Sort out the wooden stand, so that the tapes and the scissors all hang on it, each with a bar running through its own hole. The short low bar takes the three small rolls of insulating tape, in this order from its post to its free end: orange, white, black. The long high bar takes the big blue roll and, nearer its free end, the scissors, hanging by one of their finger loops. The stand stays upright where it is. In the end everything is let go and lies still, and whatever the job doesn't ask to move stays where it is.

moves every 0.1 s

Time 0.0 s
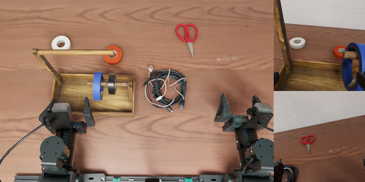C571 R571682308499510599599513500090 L446687308498518598600495503090

L503499497497500498460
L506498493494500497460
L512490485488499495469
L515478480486498493488
L515471477486497496494
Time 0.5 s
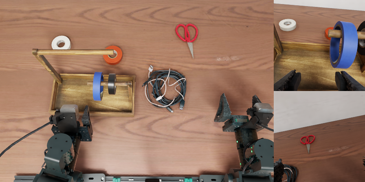C571 R571682308499510599599513500090 L452690302505536593600493497039

L513470478488496498500
L510473485494495501500
L506476493499493503500
L503484501502492503500
L503488507504492503500
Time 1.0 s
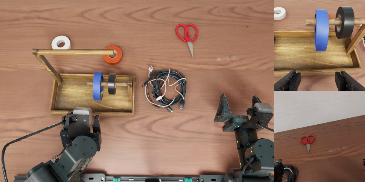C571 R571682308499510599599513500090 L461685294507552585600500492039

L503492512504493502500
L504494516504494501500
L502497514502495501500
L500501511501497502500
L498501506
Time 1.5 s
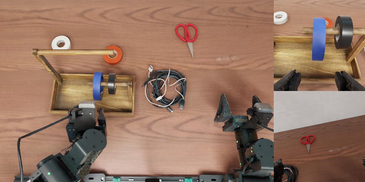C571 R571682308499510599599513500090 L463684299503550587600500496039

L498501503
L498503501
L498503501
L498503501
L499503501
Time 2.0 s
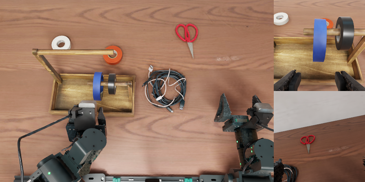C571 R571682308499510599599513500090 L463685299503550587600501497039

L499502501
hold
hold
hold
hold
L500504507
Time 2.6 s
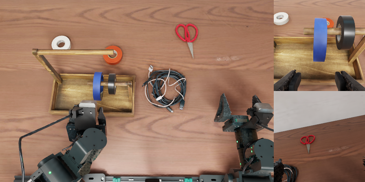C571 R571682308499510599599513500090 L463685300502549587600501497039

L501508514500499500500
L502514519
L504518521497502501500
L505518519497504501500
L506517516497505502500
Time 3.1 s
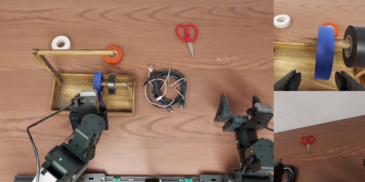C571 R571682308499510599599513500090 L463689309498548588600500502039

L506514513497506501500
L505512512498505501500
L505510510498504500500
L506509508498504500500
L505505505499503500500
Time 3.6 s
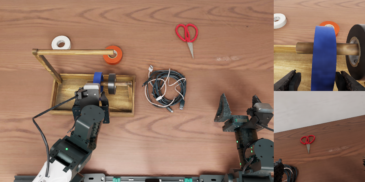C571 R571682308499510599599513500090 L463694314499550587600502500039

L504502501499503499500
L503501499
L503499499
L503498499
L503498499
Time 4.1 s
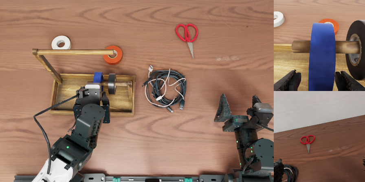C571 R571682308499510599599513500090 L464695315501551586600502498039

L502498499
L501498500
hold
hold
hold
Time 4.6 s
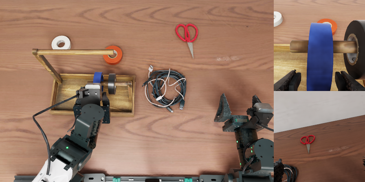C571 R571682308499510599599513500090 L464695314502551586600501497039

L500499500500500500478
L500499500501500500478
L500498501501500500490
L500499501501500500494
L500499501501500500494
L500499500500500500495
L501487503504500498505
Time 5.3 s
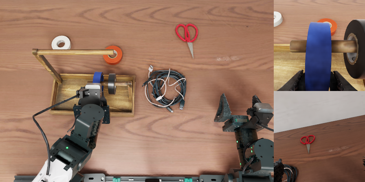C571 R571682308499510599599513500090 L464695314502551586600501497023

L503475505507499496500
L501467504507500496500
L500463503505500497500
L494467504505500498500
L491474504504500498500
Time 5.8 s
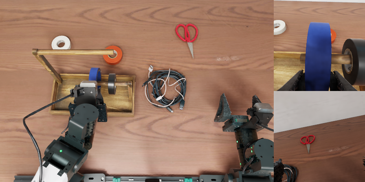C571 R571682308499510599599513500090 L462687315502547588600499498023

L483492500501501500500
L480504498498502502500
L480505498498503502500
L483509497497505502500
L485506498498506501500
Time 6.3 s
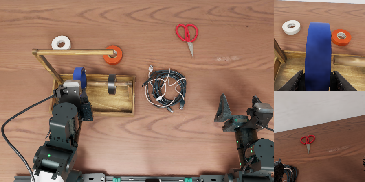C571 R571682308499510599599513500090 L451687315497547588600500503023

L486503499499506501500
L491499500500506501500
L494494500501506501500
L500481496503505500500
L503468493505502500500
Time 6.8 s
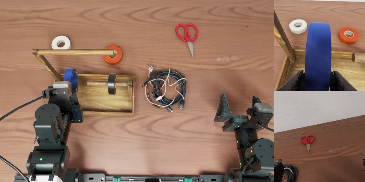C571 R571682308499510599599513500090 L444687313498548588600501502023

L507454487507500500500
L507444484509498500500
L510449483507499501500
L511453486507500501500
L521464490504504503500
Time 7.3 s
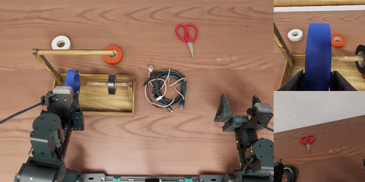C571 R571682308499510599599513500090 L449673306501544590600503497023

L528468494503508505500
L541471499503513508500
L550475503502516511500
L559481509503515512500
L563482515506512512500
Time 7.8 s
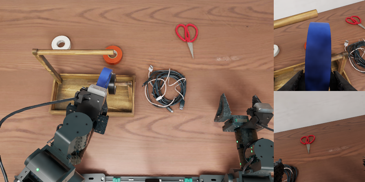C571 R571682308499510599599513500090 L473665305523544587593515468023

L556486522508503508500
L547490527509495503500
L533493532510486495500
L523494535510480488500
L510496536510477484500
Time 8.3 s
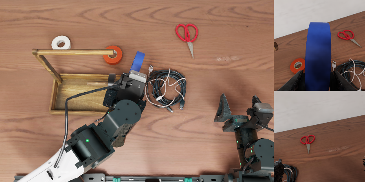C571 R571682308499510599599513500090 L493665316521535591594519472023

L502501536509476482500
L492504529506480486500
L484508522502484490500
L481506514501488494500
L483505508500492497500
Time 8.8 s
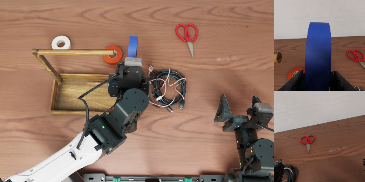C571 R571682308499510599599513500090 L492665328505524597600503494023

L489506504499495499500
L493505502499497499500
L497504500
L498504500
L498503500
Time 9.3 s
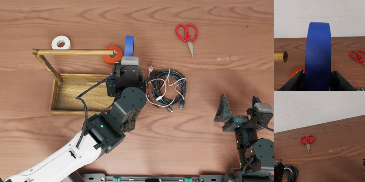C571 R571682308499510599599513500090 L490666329503524597600503496023

L498503500
L498502500
L498502500
hold
hold
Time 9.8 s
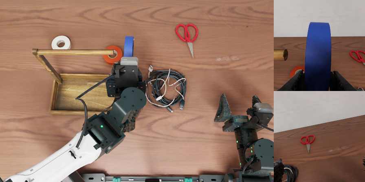C571 R571682308499510599599513500090 L490666329503525597600502497023

hold
hold
hold
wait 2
L491502500
L481504499
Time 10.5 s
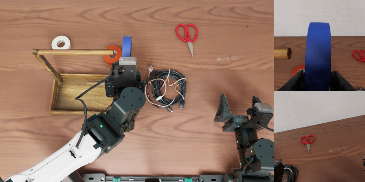C571 R571682308499510599599513500090 L487668329500526597600503499023

L473503498
L472497497500504499500
L473495498500506499500
L475495498499508500500
L474497498499509500500
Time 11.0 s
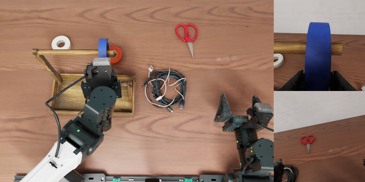C571 R571682308499510599599513500090 L470669329496527596600502503023

L473498498499510500500
L472498498499510500500
L473498498500510500500
L474497498501510500500
L475497498501510500500
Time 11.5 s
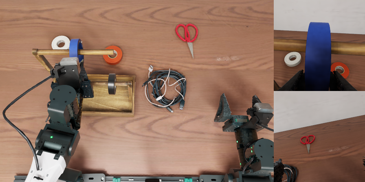C571 R571682308499510599599513500090 L450670329494529596600501506023

L475497499502510500500
L476497500503511500500
L476502501502511500500
L477506503500511500500
L487509503499512500500
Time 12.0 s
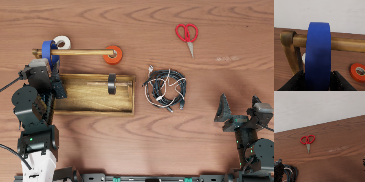C571 R571682308499510599599513500090 L432672329493529595600499508023

L496507503500512500500
L504508501500511500500
L506512500500509500500
L508505498501507501500
L509497496502506501500
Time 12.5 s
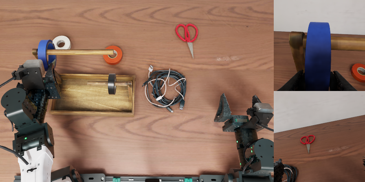C571 R571682308499510599599513500090 L429672329498526596600499502023

L509498496501505501500
L509498497501505501500
L508498498501505501500
L508498499501505501500
L508498499501505501500
L508498499501505501500
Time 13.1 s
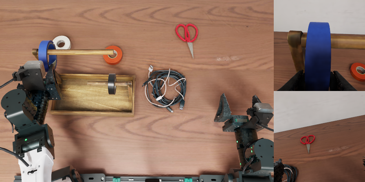C571 R571682308499510599599513500090 L430672329499526597600500501023

L507498499501504500500
L505498499501503500500
L503498500
L501498500
hold
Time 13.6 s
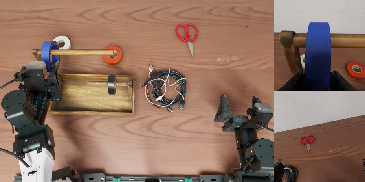C571 R571682308499510599599513500090 L432672328503525597600500497023

hold
hold
hold
L499499500500499500516
L499499500500499500516
L499499500500499500510
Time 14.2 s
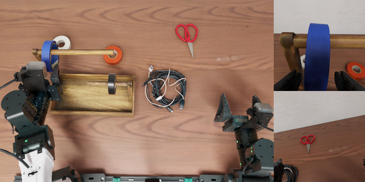C571 R571682308499510599599513500090 L432671328503525597600500497038

hold
hold
hold
R494501503499497499500 L500499500
R488503507497494498500 L500497499501500501500
R477506514494488495500 L500494492
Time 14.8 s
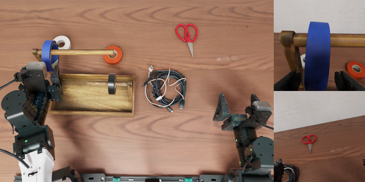C571 R569682310495512599599513503090 L432671328502525597600500498038

R468509518492483492500 L500492484
R458509523490478489500 L499491474
R451504526491475488500 L500492469
R444500531492473487500 L504495470501502497500
R440501534492471486500 L508498474501503494500
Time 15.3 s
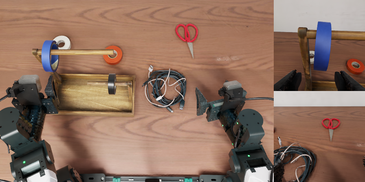C571 R551690320470532590595504530090 L430667316498524597600500502038

R438501536493471486500 L518504477499502484500
R437499537495470486500 L526508478498500476500
R435497537497470488500 L532512479497499465540
R435499537496470488500 L534513480496497458540
R434502536495470489500 L533515481493495452531
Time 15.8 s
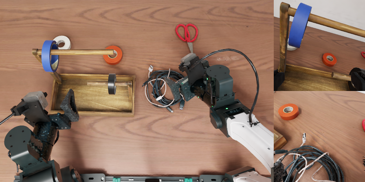C571 R527695336448553567577496563090 L443669306509526596594466500080

R433502537495470490500 L531515483491494450513
R432501537496470492500 L530515486489494449507
R432501537497471494500 L529516488487494449500
R432503536498471495500 L530517489484495449500
R432504535498472496500 L530518491481495449500
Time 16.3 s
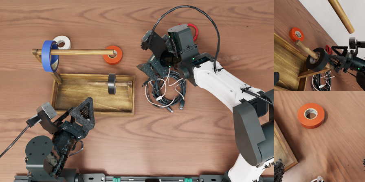C571 R504700351438567541553498585090 L458673300526529592563423506090

R436507531499474498500 L531519493479495451500
R440509528500477500500 L532521494477496453500
R452510519500483501500 L528520501479495460500
R461511513501488501500 L524519507480494466500
R473509505501492501500 L517521513483494477500
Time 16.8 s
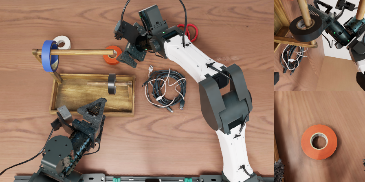C571 R482706362433571522531500595090 L474677298545530584512405527090

R480508503501495501500 L512524515485496486500
R488505500500496501500 L506520513489497493500
R492503500 L503516510492498497500
R494501500 L502511505495499498500
R494501500 L501509502497500499500
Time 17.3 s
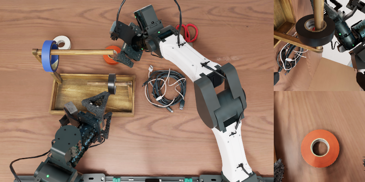C571 R479707363433571521529499596090 L476681303545534583502407537090

R494502499 L501508501
R495503498 L501507501
R496502498 L501507500
R497500499 L501508500
L501506500
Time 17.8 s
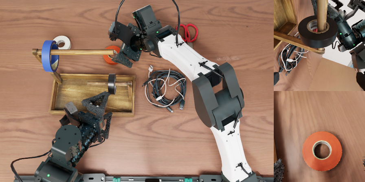C571 R478708363432571519527500596090 L476682303545534582502407538090

L501504500
hold
hold
hold
hold
R496509501 L500502507
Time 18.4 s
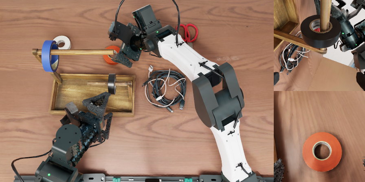C571 R478708363432571519527500596090 L476683303546535582502408538090

R491518503 L501504514500499501500
R486528504 L501510520
R484534505 L502513523
R486529506 L502505527501501502500
R489523507 L505496530503502501500
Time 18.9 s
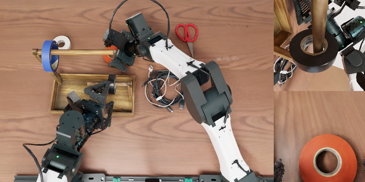C571 R472720363432571516524501597090 L476685314544534583500407537090

R492515508501504500500 L505496527503503501500
R493510509502504500500 L505495524503503501500
R496506507501504500500 L504493522503503501500
R499503506500503500500 L504491521504502501500
R501501505500503500500 L504489519505502501500
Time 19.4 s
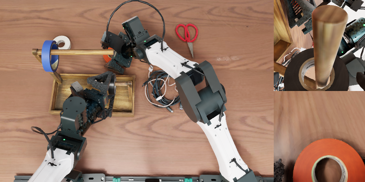C571 R469724364431571517524501597090 L477690322544536582501408539090

R501500505501503500500 L503490517505502501500
R502500505500503499500 L502497508502501501500
R502500505500503499500 L501504501499501501500
R502500504
R502502502
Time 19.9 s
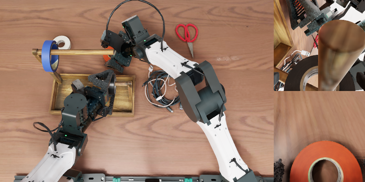C571 R469723365432571518526500597090 L477691324545537582502408540090

R502502501
R502502500
hold
hold
L500499500501500501472
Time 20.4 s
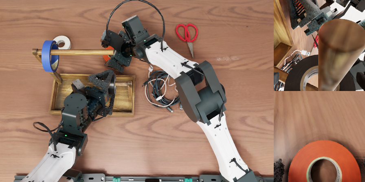C571 R470723365432571519527500596090 L477691324545537582502408540090

L500499500501500500472
L500499500501500500486
L500500499500500500495
L500501499500500500495
L500500499500500500495
L494500498500500500505
L488499498
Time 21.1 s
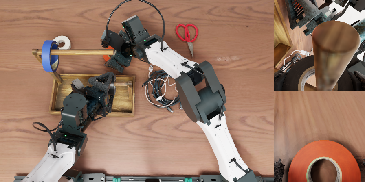C571 R470723365432571519527500596090 L476691324545536582502408539067

L480499498
L477499498
L486499498
L496498497501503500500
L502498497501503500500
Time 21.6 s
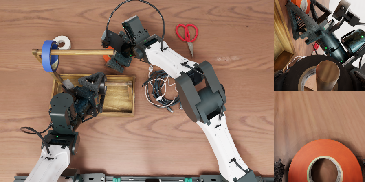C571 R470724365432571519527500596090 L469691324543536582501408540067

L502498498
L501499499
L501499499
hold
hold
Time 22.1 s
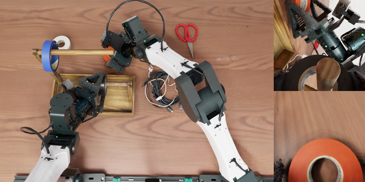C571 R470724365432571519527500596090 L470691323545536582502408540067

hold
hold
hold
R499499500500500501479
R500499500500500501479
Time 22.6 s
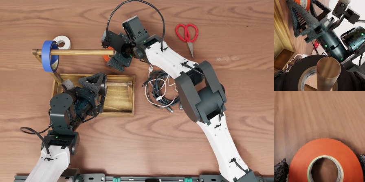C571 R470724365432571519527500596077 L470691323545536582502408539067

R500498500500500500489
R499498500
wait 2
R503494499500500500506 L492499500
R507489498 L484499500
R508479496499502501500 L479499500
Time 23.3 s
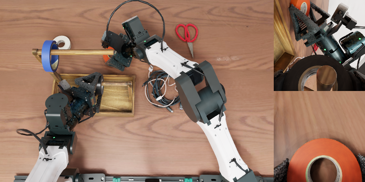C571 R470724364433571518527500596074 L465691324543536583501408539067

R508469494 L479499500
R519451492499507505500 L480499500500503500500
R528435491499511509500 L480499500499503500500
R535423486499517514500 L480498501499503500500
R536419481498520517500 L479498502500503500500
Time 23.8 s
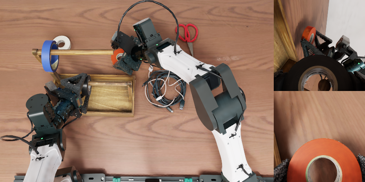C571 R481713356432570522537507593074 L455691323543536583500408540067

R538428471495522517500 L477498503500503501500
R539440466492522517500 L476497503500503501500
R541450463490523516500 L480490504505504505500
R544454462490524515500 L483487503509504509500
R545455458492523512500 L483491498511503517500
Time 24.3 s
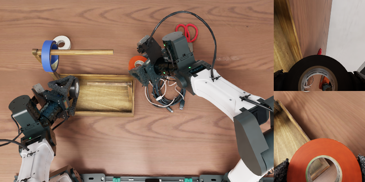C571 R498696339429562534558525577074 L445693322541538583503408540067

R547457455493523509500 L479495494513501523500
R547463451495521505500 L474497488515499533500
R547470448495520501500 L472502482516498539500
R545480447497517496500 L467505483513497545500
R542486447499515492500 L462509485510496548500
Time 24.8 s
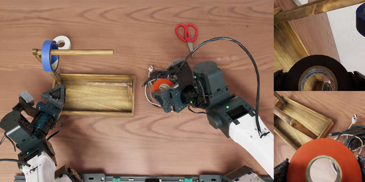C571 R517686313437566541574533559074 L434694315522535591540412524067

R533496454502510491500 L456510493506496547500
R524503460505505490500 L453513498503496545500
R514513470506501490500 L448516507498499541500
R507520476507498490500 L446522513493500537500
R497529483509495490500 L442522518493503539500
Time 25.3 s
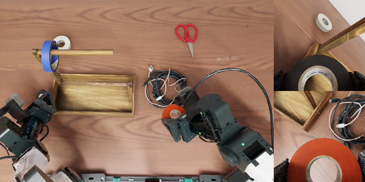C571 R523691295445572542576522561074 L416703316501541591577441525067

R490536488511492491500 L437516520495505543500
R482546494513490491500 L443522515494507543500
R479555496513488490500 L450527511493508543500
R484554497511490490500 L461530508494507536500
R491551497509493490500 L469532506494506528500
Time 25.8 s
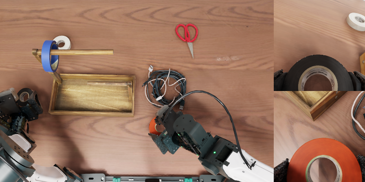C571 R513712291443571542565508575074 L397715320488543589597485520067

R496533501508497494500 L480527504495504518500
R499522502506499495500 L486520504497502512500
R502512503505500497500 L489512504499501508500
R501507503505500498500 L490511504499499504500
R501506503504500499500 L491507504
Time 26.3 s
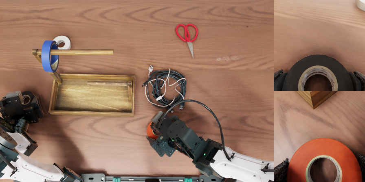C571 R512721291445572543563503578074 L395722320486545588599497517067

R500506503503500499500 L491504504
R501503503503501499500 L491501504
R500499503503501499500 L492501504
R500496504504501500500 L492501504
R499496504504501500500 L492501504
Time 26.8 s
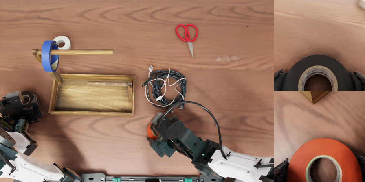C571 R512723291446572542563502578074 L394723320486545588599498517067

R500496504504501500500 L494501503
R500496504503501500500 L496501502
R500497503 L498501501
R500497503
R499497502
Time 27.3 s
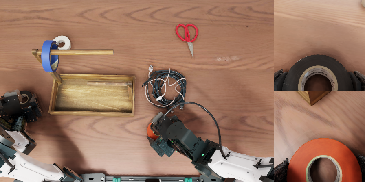C571 R512723291446572544564500577074 L392723321484545588598499518067

R499497501
R499497501
R498497501
R499498500
hold
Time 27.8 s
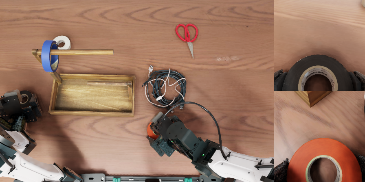C571 R512722291446571545564500577074 L392723321484544588598499518067

hold
hold
hold
hold
R499500500500499500517 L500500500500500500524
R499500500500499500517 L500500500500500500524
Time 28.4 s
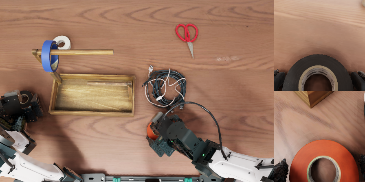C571 R512722292446571545564499577085 L392723321484545588598499518083

R499500500500500500510 L501500500500501500514
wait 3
R494489505502500503500 L500493501502501501500
R488478509504500506500 L498487502503501503500
R488470509505500506500 L498477502503501503500
R491468507503500505500 L499467502503501503500
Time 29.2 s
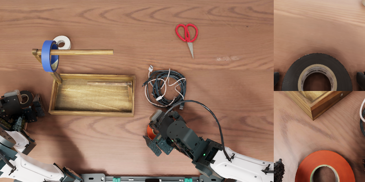C571 R510717293443568547563499577090 L392722320485546587598498518090

R496461503502500503500 L498453503504501504500
R497453502 L498446503504501505500
R499452507502502503500 L501452504504501504500
R502457510503503504500 L504459506505502504500
R516465512501508503500 L522479497501502499500
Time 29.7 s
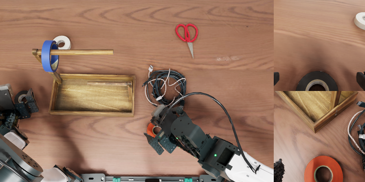C571 R512702293443567548565499576090 L393707320484545588598499518090

R529467513500512502500 L541491488498502495500
R544466517500518502500 L556493480496502496500
R555466519500522501500 L561494475495501497500
R561469519499525500500 L560491475495502499500
R562471519499527500500 L558491476496503501500
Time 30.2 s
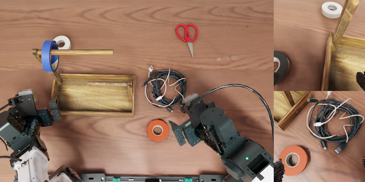C571 R534692298461570560584499555090 L418704312495553585599494510090

R562472519499528500500 L559493476496506502500
R562474519499529500500 L559494476497509502500
R559471519500528500500 L560497476497514502500
R557471518500527500500 L560500476498517502500
R546474515500521501500 L560503477498521502500
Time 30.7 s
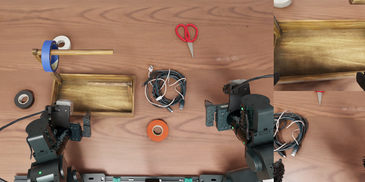C571 R561681305490570571599499515090 L448701301516557580598495483090

R535480511500516501500 L558503478499522502500
R522488506499510501500 L556505478499524502500
R515491504499506500500 L555504479499525502500
R508494503499503500500 L555506479499524502500
R504495502 L557508478500525503500
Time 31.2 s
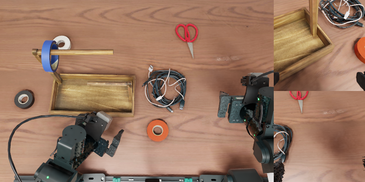C571 R569677308499570572600499502090 L477700291550558565580497440090

R502497501 L557512479500522503500
R502497501 L556517479500520504500
R502497501 L547523484499514505500
R502497501 L539526489498510506500
R501497501 L525525497499504505500
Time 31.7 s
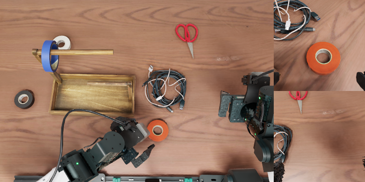C571 R569676308500570572600499502090 L501704284566558547558499419090

L517521501499501504500
L508514503
L504510504
L501504503
L499502501
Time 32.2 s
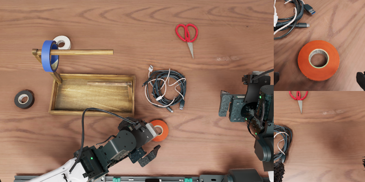C571 R569676308499570571600499502090 L505710284565561545557500418090

hold
hold
hold
L502507502501499501500
L505514503
L509522505
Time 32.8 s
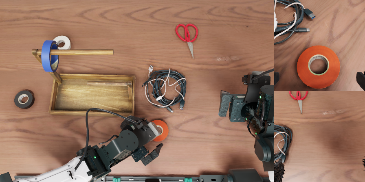C571 R569676308499570571600499502090 L508710286566559547557501418090

L511524507499499502500
L509525507499499503500
L508522507
L507517508
L508513509
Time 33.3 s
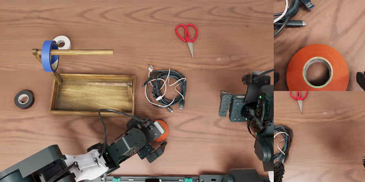C571 R569676308499570571600499502090 L512720288564561546558501418090

L508509509
L507508508
L504505505
L503501503
L502499503
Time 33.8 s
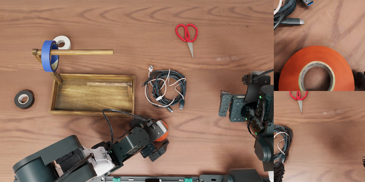C571 R569676308499570571600499502090 L514723289564562546558501418090

L503498503
L502498503
L502498503
L502498503
L502498503
L502499503
L501499502
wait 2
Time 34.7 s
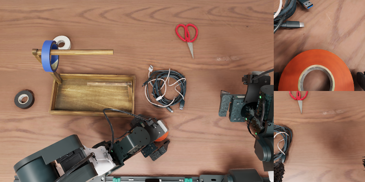C571 R569676308499570571600499502090 L514723290564561546558501418090

hold
L499500501500500500479
L500500501500500500479
L500500501500500500489
L500500500500501500495
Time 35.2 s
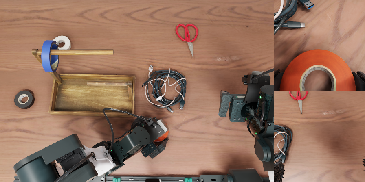C571 R569676308499570571600499502090 L514723290564561546558501419074

L500500500500501500495
L500500500500501500495
L502495500500500498505
L502489502500499496500
L501482502500499495500
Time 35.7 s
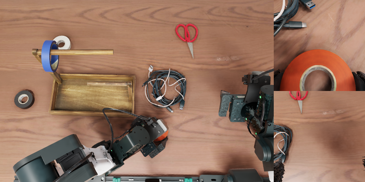C571 R569676308499570571600499502090 L513722290563561547558502419074

L501475502499499495500
L496465499496498494500
L492458498493497492500
L482454495488494488500
L475455493483492486500
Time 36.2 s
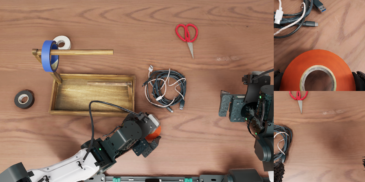C571 R569676308499570571600499502090 L505712289560567544564493424074

L466463490477488484500
L463468489473484481500
L463473491473479478500
L465475493475476476500
L467476498479473475500
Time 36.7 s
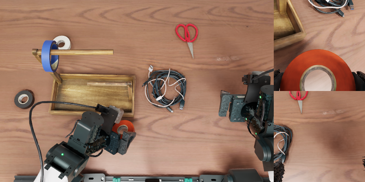C571 R569676308499570571600499502090 L483705287557571541581459458074

L468477502482471474500
L469477508487469473500
L470477512491468472500
L469479516494468471500
L469481518494469470500
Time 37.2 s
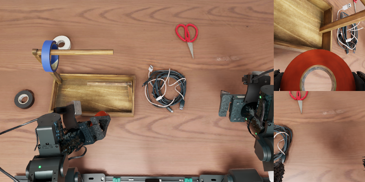C571 R569676308499570571600499502090 L465698294550560562573432508074

L469483524494473467500
L470485529494476465500
L473488535492484460500
L476486539493489458500
L483484540492496458500
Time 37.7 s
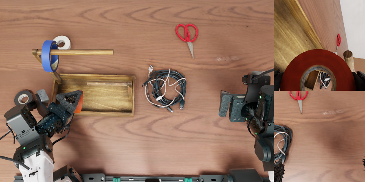C571 R569676308499570571600499502090 L448694311547546576533412533074

L490481539493500460500
L502481531495503468500
L511486521495504475500
L518490510495505482500
L521493505495505488500
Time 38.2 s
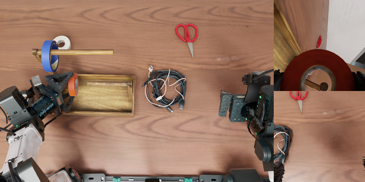C571 R569676308499570571600499502090 L446691323558534574506408538074

L516494501497504492500
L511494501499503494500
L507495500500502496500
L507496499500503497500
L507497498500503497500
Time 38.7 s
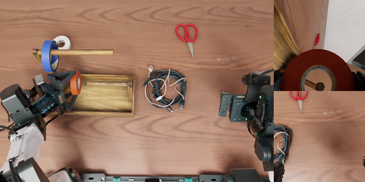C571 R569676308499570571600499502090 L447690324559533573503408540074

L507497498500503497500
L507497498500503497500
L505497499
L503498499
hold
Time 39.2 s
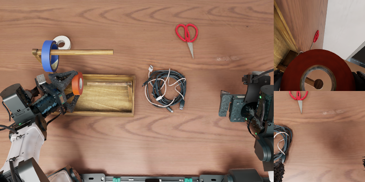C571 R569676308499570571600499502090 L449689323562532572501408540074

hold
hold
hold
L507500500
L514500500
L514502499
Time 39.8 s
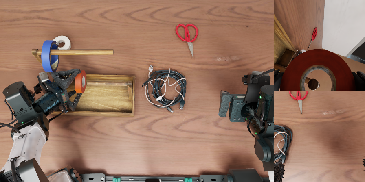C571 R569676308499570571600499502090 L452688324564530571503407537074

L509506496497497500500
L504506497497496500500
L502506497497496501500
L501506497498496501500
L499506497498496501500
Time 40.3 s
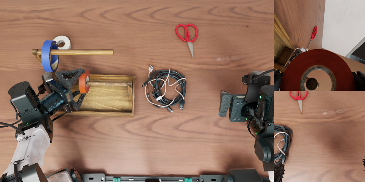C571 R569676308499570571600499502090 L455688324564530571502408538074

L499506496498497501500
L498506497498497501500
L498506497499497501500
L499505497
L499504498
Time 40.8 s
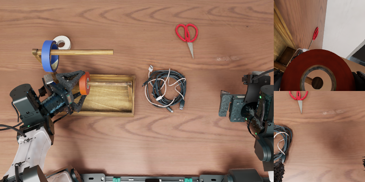C571 R569676308499570571600499502090 L455689323562531572501408539074

hold
hold
hold
hold
L502500500
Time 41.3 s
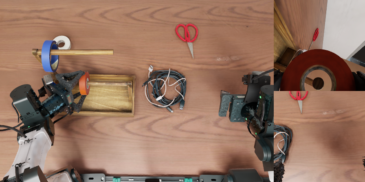C571 R569676308499570571600499502090 L455689323562532572501408539074

L504500500
L506500500
L507500500
L507500500
L506500500
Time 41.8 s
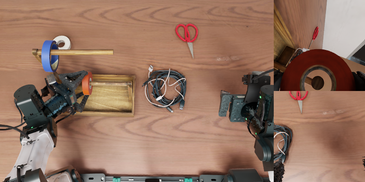C571 R569676308499570571600499502090 L457689323562531572502408539074

L503501501
hold
hold
hold
hold
L505502500
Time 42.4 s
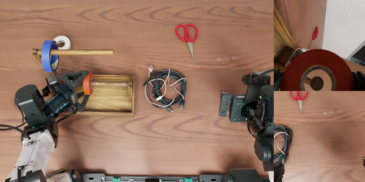C571 R569676308499570571600499502090 L458689323562531572501408539074

L509502499
L512503499
L512502500
L510501501
L509502501
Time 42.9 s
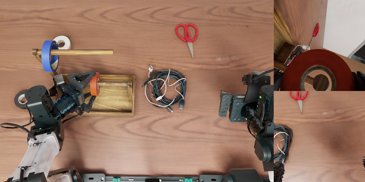C571 R569676308499570571600499502090 L463690323563531571502408539074

L505501501
L501501501
L498499501
hold
hold
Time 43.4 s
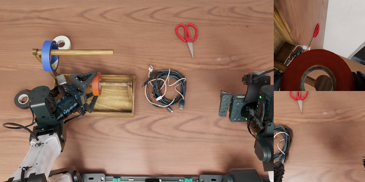C571 R569676308499570571600499502090 L464690323562532572501408539074

hold
hold
hold
hold
L500501500499500500517
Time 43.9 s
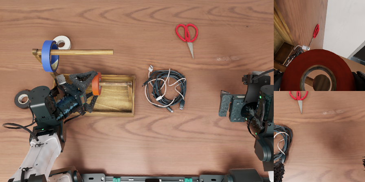C571 R569676308499570571600499502090 L464690323562532572501408539077

L500501500499500500517
L500500500500500500510
hold
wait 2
L498501500
L496500499
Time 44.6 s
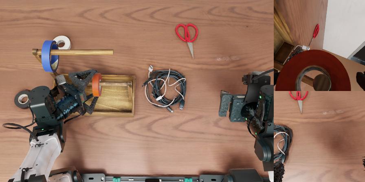C571 R569676308499570571600499502090 L464690323562532572501408539090

L497498492
L497495486501502501500
L499490479503502501500
L500489475503503501500
L501488471503503500500
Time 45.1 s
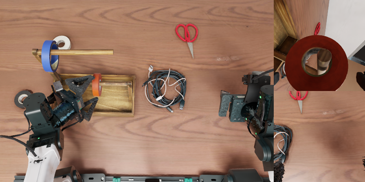C571 R569676308499570571600499502090 L463688316561533572501409541090

L501486469503503500500
L499482478506503502500
L496478488509503504500
L482487498510500508500
L469493504511498511500
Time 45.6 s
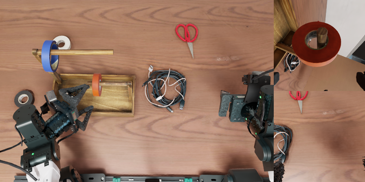C571 R569676308499570571600499502090 L459684309557532575503407538090

L452496510517498519500
L443498512522499525500
L439500514525502530500
L439499516527505533500
L441499519528509535500
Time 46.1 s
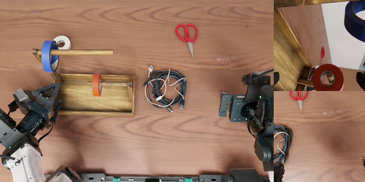C571 R569676308499570571600499502090 L433689314541530586526406521090

L443499521527512536500
L445501527526514537500
L445501532527516539500
L452505539525518539500
L458508544522519539500
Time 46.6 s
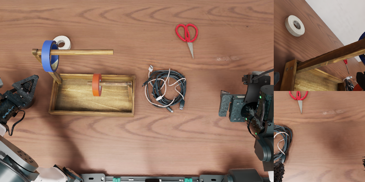C571 R569676308499570571600499502090 L409694327543526586563423492090

L470513551517520539500
L479516557513520539500
L490520560510521539500
L494524560509520539500
L503523551509520536500
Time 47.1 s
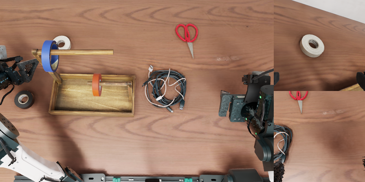C571 R569676308499570571600499502090 L403700350551538577584458465090

L510521541508519533500
L519518533508519529500
L525516531508520527500
L524518528507516522500
L519519527506513517500
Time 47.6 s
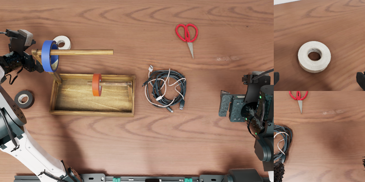C571 R569676308499570571600499502090 L412705362555549568581490442090

L509519522504507511500
L503517518503504507500
L500512512502502504500
L499508508501502502500
L500505506
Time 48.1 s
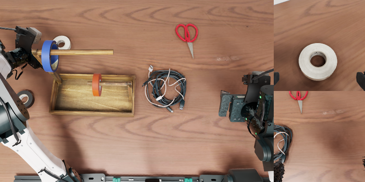C571 R569676308499570571600499502090 L414709366553552567579498439090

L500505506
L501506505
L501506505
L502506503
L502503501
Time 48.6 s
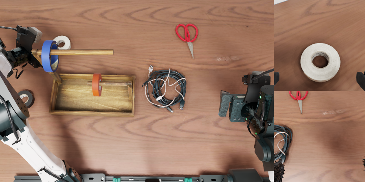C571 R569676308499570571600499502090 L413710367553552566578499438090

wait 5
L503505496499500499500
L505510492497500498500
L510517496497500498500
L515525500497500498500
L519530508497500498500
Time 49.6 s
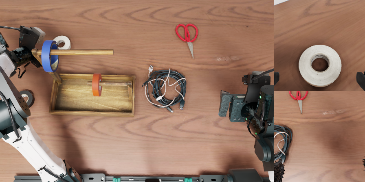C571 R569676308499570571600499502090 L416713370554551567577501436090

L519532512496499498500
L513527513497497498500
L507519515498496500500
L502514512498496500500
L501512510498496500500
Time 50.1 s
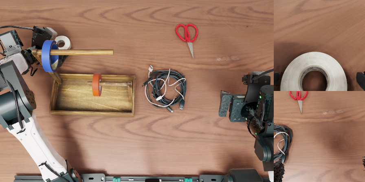C571 R569676308499570571600499502090 L422721375556551566576500436090

L499508507498497500500
L497505504498497500500
L496502502499497501500
L496502501499497501500
L496502501499497501500
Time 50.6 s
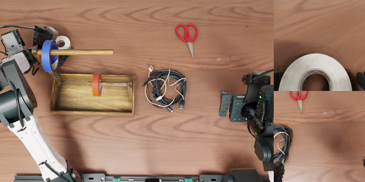C571 R569676308499570571600499502090 L422722376555551566577499436090

L496502501499497501500
L497502500
L498502499
L499502499
L500501498
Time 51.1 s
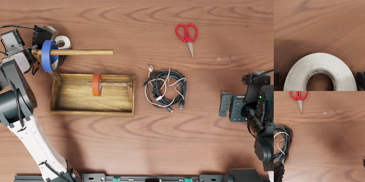C571 R569676308499570571600499502090 L421723377553552567578500438090

L500501498
L501501498
L501501498
hold
hold
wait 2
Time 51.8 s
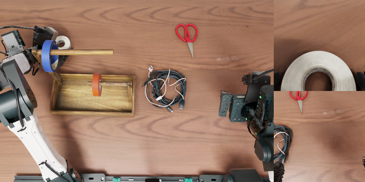C571 R569676308499570571600499502090 L421723376553552567578499438090

L500499500500500500478
L500498500500500500478
L500498500500500500489
L500499500500500500495
L500499500500500500495
L500499500500500500495
L497493495501500499505
L494488491501499498500
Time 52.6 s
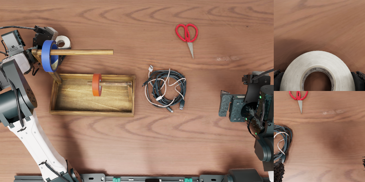C571 R569676308499570571600499502090 L422723376554552567578499438073

L494478489
L493468489501499497500
L488458485504497495500
L484450482507496494500
L477451470508492489500
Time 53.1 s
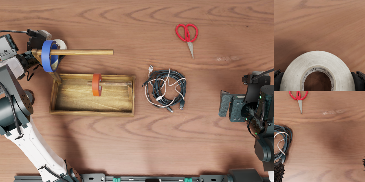C571 R569676308499570571600499502090 L418717368553551568581493442073

L471457460509489485500
L470467448506487481500
L471474442504485478500
L479476441502483477500
L487475441500482476500
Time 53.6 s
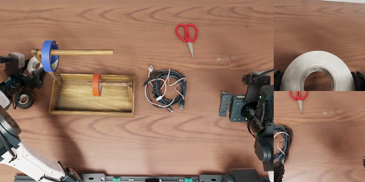C571 R569676308499570571600499502090 L406710346542537583590477464073

L500474441496479474500
L508474442494477474500
L519475448491476472500
L523478454489475470500
L527480467488478466500
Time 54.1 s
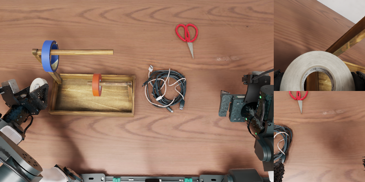C571 R569676308499570571600499502090 L414702322528535589584446495073

L529482475488480462500
L533483488487486458500
L538482497486490454500
L540481506485495453500
L541481510483498452500
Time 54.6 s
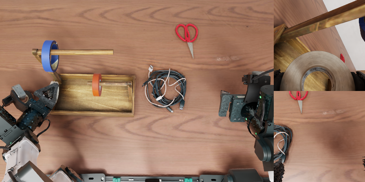C571 R569676308499570571600499502090 L430696318535536587545412518073

L542483512482500455500
L543479515482501459500
L537478514486501469500
L530478514490500478500
L519482512495499487500
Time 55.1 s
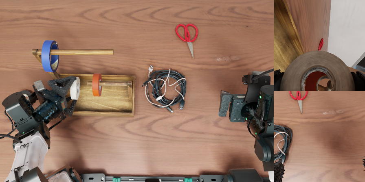C571 R569676308499570571600499502090 L448693321554535577506408538073

L512486511497498493500
L504488508499498497500
L499489507
L497488507503498501500
L497488507504499502500
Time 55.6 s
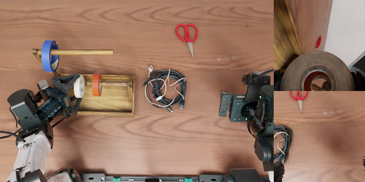C571 R569676308499570571600499502090 L450692322554536576500410543073

L497488506504499502500
L498489506504500502500
L498489506504500502500
L498492505503500501500
L499495503
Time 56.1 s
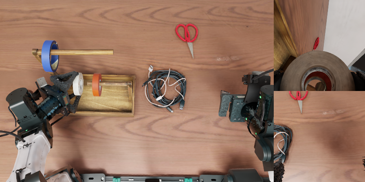C571 R569676308499570571600499502090 L450690323554534577501408540073

L500498501
hold
hold
L506499500
L513498501
L513500500
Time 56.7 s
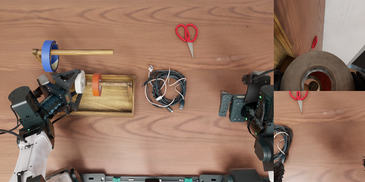C571 R569676308499570571600499502090 L452687324554532577503407537073

L509505498497499499500
L505509496496498499500
L505510495496498499500
L503510495496498499500
L501512495496499499500
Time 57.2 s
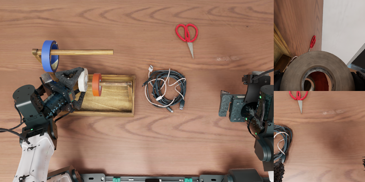C571 R569676308499570571600499502090 L454686325554532578502407537073

L500513494496499499500
L501513494496499499500
L501513494496499499500
L501511495497499499500
L501506497
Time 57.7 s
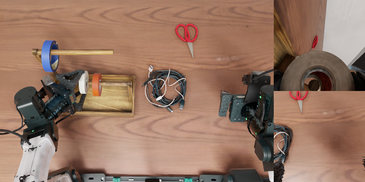C571 R569676308499570571600499502090 L455688324553534578501408539073

L500503499
hold
hold
L503501499
L505501499
L507501499
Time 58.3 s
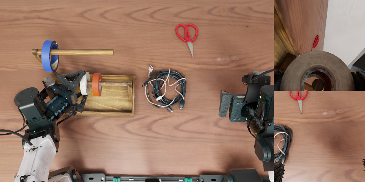C571 R569676308499570571600499502090 L455689323553534577501408540073

L507499500
L506498500
L505498500
L503498501
hold
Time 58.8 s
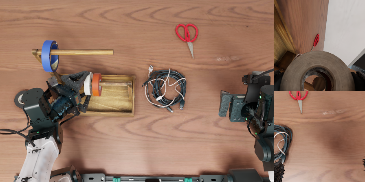C571 R569676308499570571600499502090 L458690323554535577501408540073

hold
hold
hold
hold
hold
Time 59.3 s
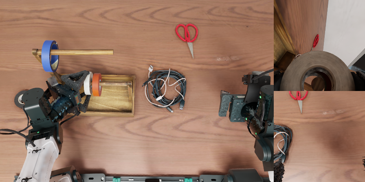C571 R569676308499570571600499502090 L458689323553534577501408540073

hold
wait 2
L504501500
L508501499
L511502499
L511503500
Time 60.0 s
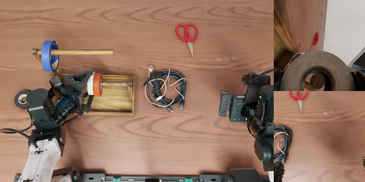C571 R569676308499570571600499502090 L461689323554534577502408539073

L510503500
L509504500
L504503500
L501502501
L498502501
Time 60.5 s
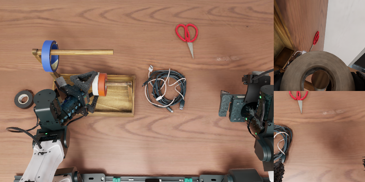C571 R569676308499570571600499502090 L464690323554534577502408539073

hold
hold
L499502500
hold
hold
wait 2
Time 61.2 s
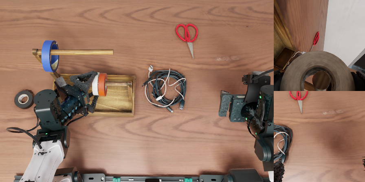C571 R569676308499570571600499502090 L464690323553534578501408540073

L500501500500500500518
L500500500500500500518
L500501500499500500511
hold
hold
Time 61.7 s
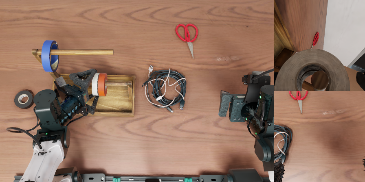C571 R569676308499570571600499502090 L464690323553534578502408539090

hold
R497503509499501501460 L498501499
R493506518497501502460 L496500499500501501500
R488512538495503503460 L497497494
R485513552494505504471 L498493488
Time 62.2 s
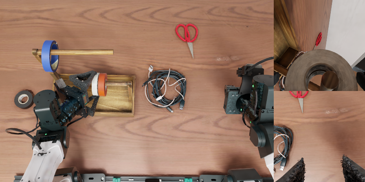C571 R567680316498574567600501502033 L464691322553537577501409543090

R483513563494509504482 L499487483504502501500
R483515567494512504495 L500487479504503500500
R482512571495514503500 L501487472503503500500
R483511573495515502500 L501486467503503500500
R482512574496516501500 L499481473506502502500
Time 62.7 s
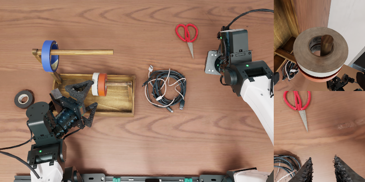C571 R558690344503583556599504489022 L463686311552536577501409542090

R482513573497517501500 L497478481508501505500
R483516570496516500500 L484492486508497512500
R484517569496516499500 L471502489509492520500
R489520560497514498500 L459505492512489530500
R493522550498512498500 L452509494512488538500
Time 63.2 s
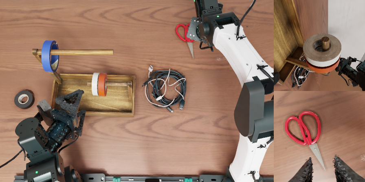C571 R552699372512588547596502472022 L453685305536538585514407535090

R500523534498509498500 L446514495509489543500
R505523525499507498500 L444518496506490546500
R506519513499504498500 L444520498502493549500
R506515508499503498500 L445521499499495550500
R506508505 L443523501494497550500
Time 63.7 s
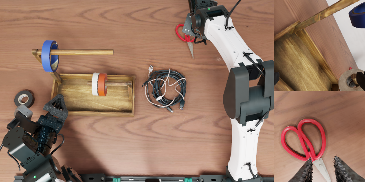C571 R551707379514589543595500468022 L431692305500541591557425534090

R506504506 L442528500489498549500
R505502505 L442531499485500548500
R505502505 L443532498482502547500
R504502504 L446533500480503543500
R505502505 L448533502479504540500
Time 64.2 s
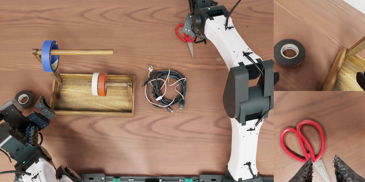C571 R552707379515589543595500467022 L408703308473547584586473543090

R504502504 L460528504482503530500
R503502502 L469521506486502521500
L477506508493501515500
L482500509496501510500
L488497507498500507500
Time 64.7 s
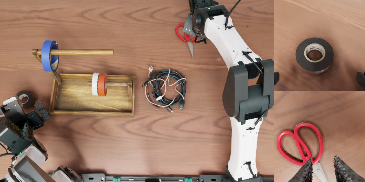C571 R553708380517589543594499466022 L399712308465554576590497544090

L491494507500500505500
L493493506501501504500
L494493506501501503500
L495493506501501503500
L494493505501500503500
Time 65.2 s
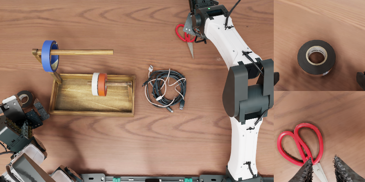C571 R553708380517589543594499466022 L398711309464553576590499543090

L496495504
L498497503
hold
hold
hold
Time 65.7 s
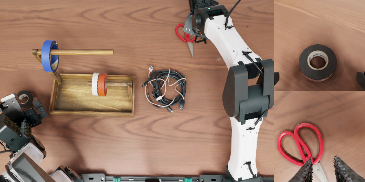C571 R553708380517589543594499466022 L397710310463552577590500543090

hold
R501506496498500500500 L498505504
R501512491496500500500 L496509507501500499500
R502520493496500500500 L493516511
R504529495496500500500 L493520514
R505539498495500500500 L493521514499499497500
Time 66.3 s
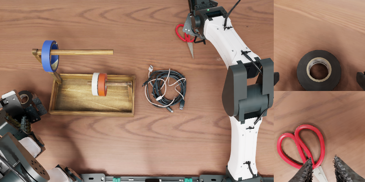C571 R553711382516588544594500466022 L394715315463551578591501542090

R507545498494500499500 L495521512499499497500
R507540498495500500500 L495517510499498498500
R505530497496499500500 L496516508499498498500
R503520498497499500500 L496514506500498498500
R502517500 L496512505500498497500
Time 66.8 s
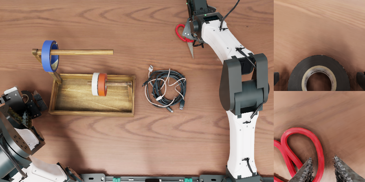C571 R554721383517589543593499464022 L392721320463552577591501542090

R501514503499499500500 L499509502499499498500
R501509508501499501500 L501504500
R500501507 L501502499
R500498505 L501502499
L501502499
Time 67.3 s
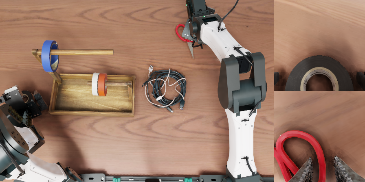C571 R555724385517589543593499464022 L391722320463552577591501542090

L501502498
L501502498
L501502498
L501502498
L501502498
L501502498
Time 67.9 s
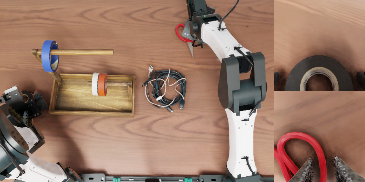C571 R555724385517589543594500465022 L391722320463552577590500543090

L501502498
L501501498
L501501498
L501501499
hold
hold
L501501499
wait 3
L500500500500500500472
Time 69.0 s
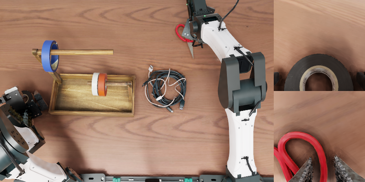C571 R554724385516589543594500465022 L392723320463552577590500543083

L500500500500500500472
L500500500500500500486
L500500500500500500495
L500500500500500500495
L500500500500500500495
L500494501502501501505
L500488503503501501500
L500479503503501501500
L501469503504501501500
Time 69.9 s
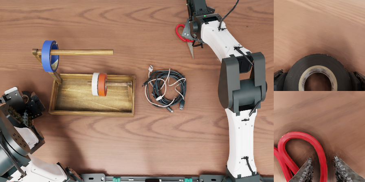C571 R555724385516589543594500465022 L392722319464554576590499543067

L505455504507502500500
L510447505509503497500
L522457500511503491500
L531469496512504487500
L541477492513505479500
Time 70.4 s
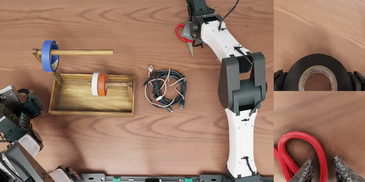C571 R555724385516589543594500465022 L399710316469552579589487543067

L548478491515506473500
L551469494518507469500
L554466494519509466500
L556468499515511461500
L556469504513512457500
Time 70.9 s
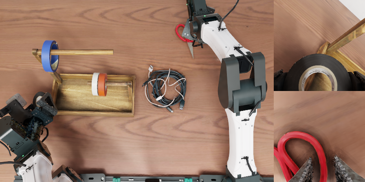C571 R555724385516589543594500465022 L418701312495546589578446533067

L551471510507512453500
L548471514504512451500
L541470519499512451500
L537469523496511450500
L536472523492511453500
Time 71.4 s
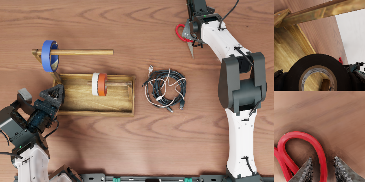C571 R555724385516589543594500465022 L435696317531541586534411530067

L538475521490510456500
L535477518491508466500
L532480514493507474500
L524483511496505484500
L518485509498503491500
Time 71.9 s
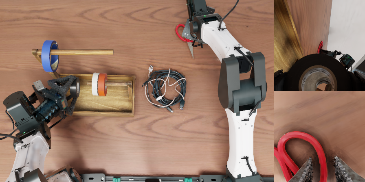C571 R555724385516589543594500465022 L447693322551537578503409541067

L510486507501502495500
L503486507502501498500
L499487506503501500500
L500488506503501501500
L499487506504501501500
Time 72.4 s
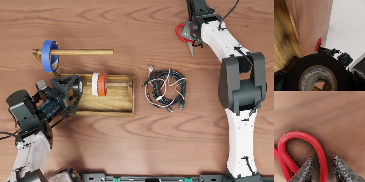C571 R555724385516589543594500465022 L449692322553536577500410543067

L499487506504501501500
L500489505504501501500
L501492503503501501500
L501494502
L500495501
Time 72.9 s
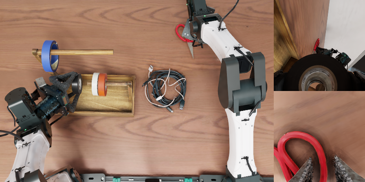C571 R555724385516589543594500465022 L449690324553535577501409541067

L500496500
L501498500
hold
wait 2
L508500499
L515500499
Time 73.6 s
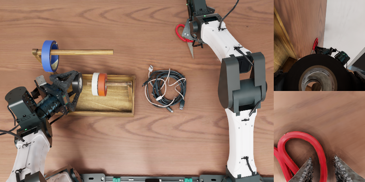C571 R555724385516589543594500465022 L450688324554533578503407538067

L514502499
L509509497496497499500
L504514496494496498500
L503514496495496499500
L500513496495496499500
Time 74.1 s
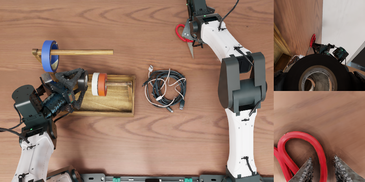C571 R555724385516589543594500465022 L455686325555531577503407536067

L499513496495497500500
L499513496496497500500
L499513496496497500500
L499513496496498500500
L499512495496498500500
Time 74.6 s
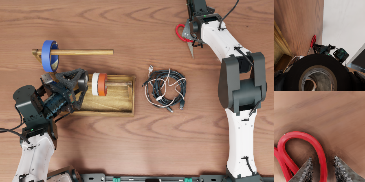C571 R555724385516589543594500465022 L455687325554532577502407537067

L499510496497498500500
L499508497
L499504499
hold
hold
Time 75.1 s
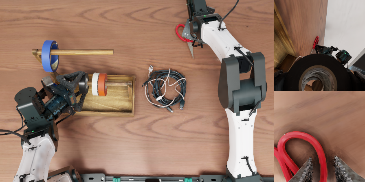C571 R555724385516589543594500465022 L454689324553534578502408539067

hold
L502500500
L504500500
L507500500
L507500500
L507499500
L505500500
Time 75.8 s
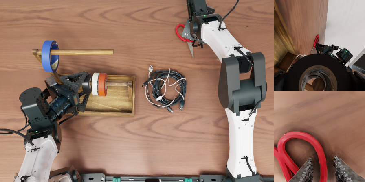C571 R555724385516589543594500465022 L457689323554534577502408540067

L503500501
hold
hold
hold
hold
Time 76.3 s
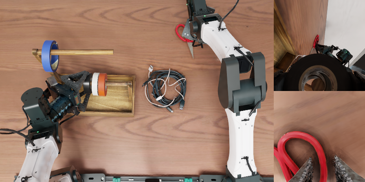C571 R555724385516589543594500465022 L458689324553534577502408540067

L505500500
L509501500
L511502499
L511502500
L511502500
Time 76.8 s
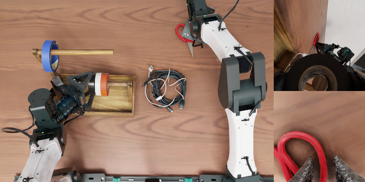C571 R555724385516589543594500465022 L462690324554534577502408539067

L511502500
L506501500
hold
hold
hold
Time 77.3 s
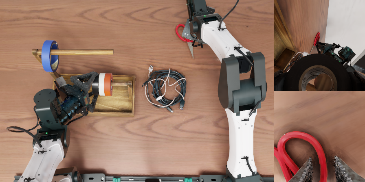C571 R555724385516589543594500465022 L464691324553535577502408540067

hold
R500500500500500500479 L500499500500500500524
R500500500500500500479 L500500500500500500524
R500500500500500500493 L500500500500500500514
R501500500500500500493
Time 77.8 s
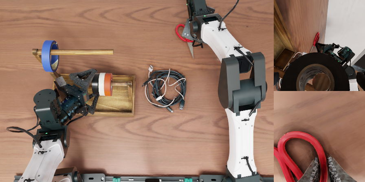C571 R555724385516589543594500465008 L464690324553534578502408539090

R500500500500500500493
hold
R500490501502501501493 L498501499
R499479503504501501493 L496501499
R498468501505501502493 L496499493
R497456500506501503493 L497497488500502500500
R487445491509500510493 L498494482
R477435484513499516493 L500492480
R464431478518496525493 L501489472
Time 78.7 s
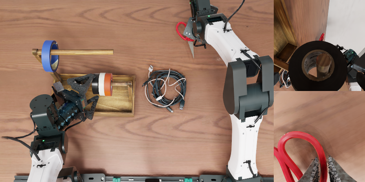C571 R553714382510587549593509465008 L463688318553535577501409541090

R453434475520493532493 L500486467
R449443471520489536493 L496477472505500501500
R446452468518487537493 L493469481507498502500
R444458465517484538493 L487472490506495502500
R442460464517481538493 L481472496505492502500
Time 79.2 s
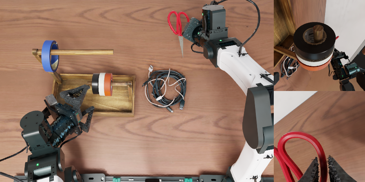C571 R538696376473562573583554485008 L460682308548534581499408539090

R439463461516478537493 L471475502503488501500
R436466457515475536493 L463477505501485500500
R436471453515472532493 L466479505501486500500
R438474449515470528493 L473483503501490500500
R440477447516468523493 L483487502501494500500
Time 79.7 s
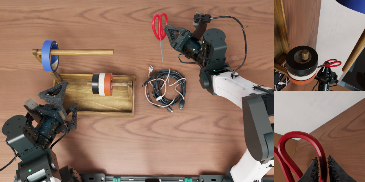C571 R517681366434516573552580529008 L447677309531534589491408538090

R441484447517467518493 L489488502501497500500
R442498449515467513493 L495489502
R443504451513468509493 L497490502
R450505460509474505493 L499492502
R457502469507480503493 L499491501
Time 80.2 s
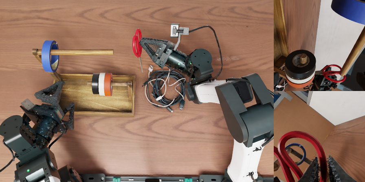C571 R498678352413489549525575561008 L446676309529534590490408538090

R467495481506487502493 L499491501
R476492489505492502493 L499491501
R485492492504495502493 L499493501
R490493493503496501493 L500496501
R493494493502497501493
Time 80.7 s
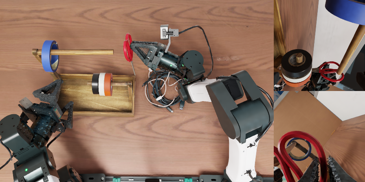C571 R490678349410486540518573566008 L445674309529533590491408537090

R493493493502497501493
R493493493502497501493
R493493493502497501493
R495494494502497501493
R497494496
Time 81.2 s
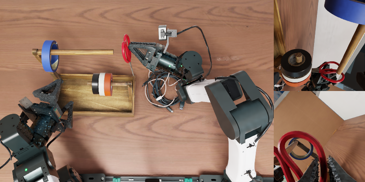C571 R489677348409485538516572567008 L445674309529533590491408537090

R499496497
R499497498
R499498499
R500498499
R500498500
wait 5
R493500500
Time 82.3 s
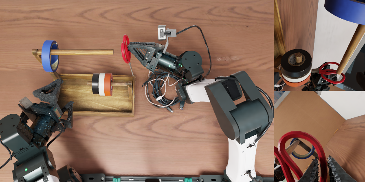C571 R488677348408485537515572568008 L445674309529533590491408537090

R486501501
R485502501
R489506503
R495512506497503499493
R496514507497503498493
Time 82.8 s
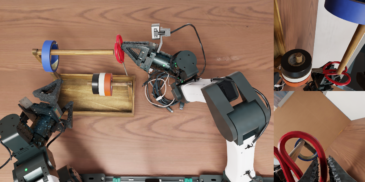C571 R484674347408482534512570570008 L445674309529533590491408537090

R497514506497503498493
R499514505497503498493
R500513505497503498493
R500514506497503498493
R500514505497503498493
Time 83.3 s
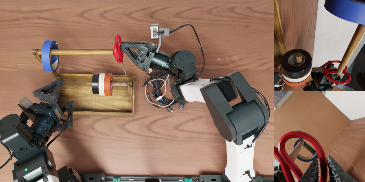C571 R483674347408482535513571569008 L445674309529533590491408537090

R500513505497503498493
R500511504498502498493
R501507503
R501504501
hold
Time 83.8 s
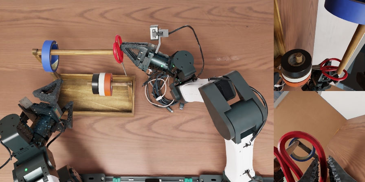C571 R483677348408484537515572568008 L445674309529533590491408537090

hold
hold
R498501500
R496501500
R494501500
R491499500
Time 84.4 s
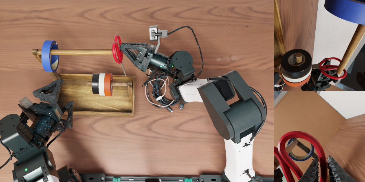C571 R482678348408485538516572567008 L445674309529533590491408537090

R491498501
R492498501
R495498501
R497498501
R498497500
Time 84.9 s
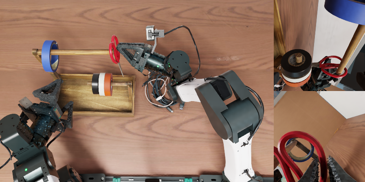C571 R480678348408485538516572567008 L445674309529533590491408537090

R498497500
R498498499
R499498500
hold
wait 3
R492501500
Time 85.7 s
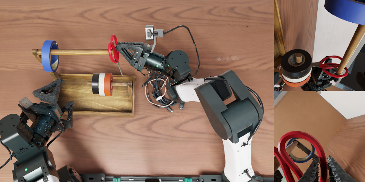C571 R479678348408485537516572567008 L445674309529533590491408537090

R483501500
R481503499
R485505499
R493505501
R498503503
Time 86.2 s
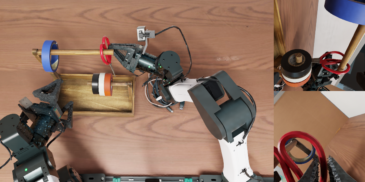C571 R473679348408485537515572568008 L445674309529533590491408537090

R500501502
hold
hold
hold
R500501500500500500514
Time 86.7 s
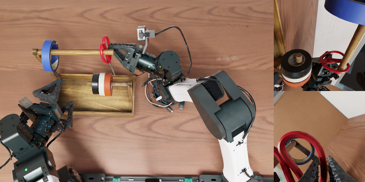C571 R473679348408485537515572567009 L445674309529533590491408537090

R500501500500500500514
R500501500500500500511
hold
hold
hold
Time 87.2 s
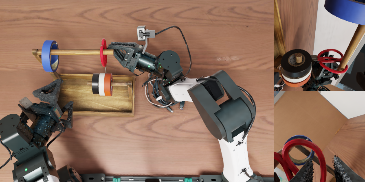C571 R473678348409485537515572568021 L445674309529533590491408537090

R506497498
R512492497499499501500
R519492495
R524492491
R533490490
R537486488502499502500
R541484486497500499500
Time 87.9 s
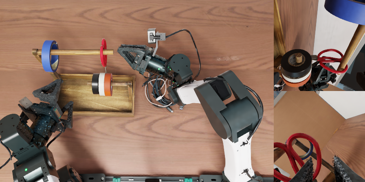C571 R483680347409486539517573566021 L445674309529533590491408537090

R542486485492501497500
R540481486490502496500
R537479488490504497500
R531481489494504498500
R525484491498504500500
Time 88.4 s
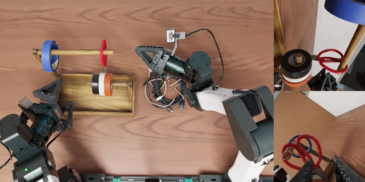C571 R496675344411496546525579556021 L445674309529533590491408537090

R519489492499503501500
R516495493499503500500
R512495493
R510494495
R509494495
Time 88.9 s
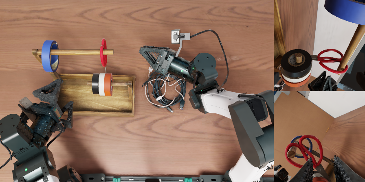C571 R498674343412496547526579555021 L445674309529533590491408537090

R508495496
R508495496
R508495496
R507495497
R504498498
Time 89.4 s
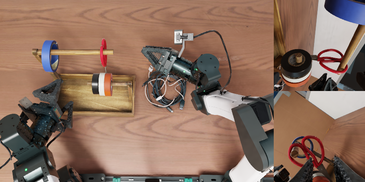C571 R500673342412496548527579556021 L445674309529533590491408537090

R502501499
hold
hold
hold
hold
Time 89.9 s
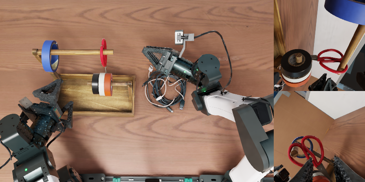C571 R501673342413496548527579555021 L445674309529533590491408537090

hold
hold
hold
hold
hold
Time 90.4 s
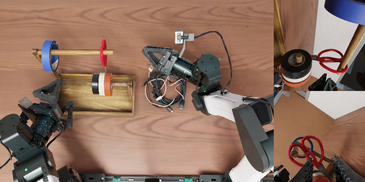C571 R501673342413496548527579555021 L445674309529533590491408537090

hold
hold
hold
hold
hold
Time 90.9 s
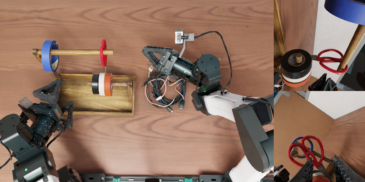C571 R501673342413496548527579555021 L445674309529533590491408537090

done
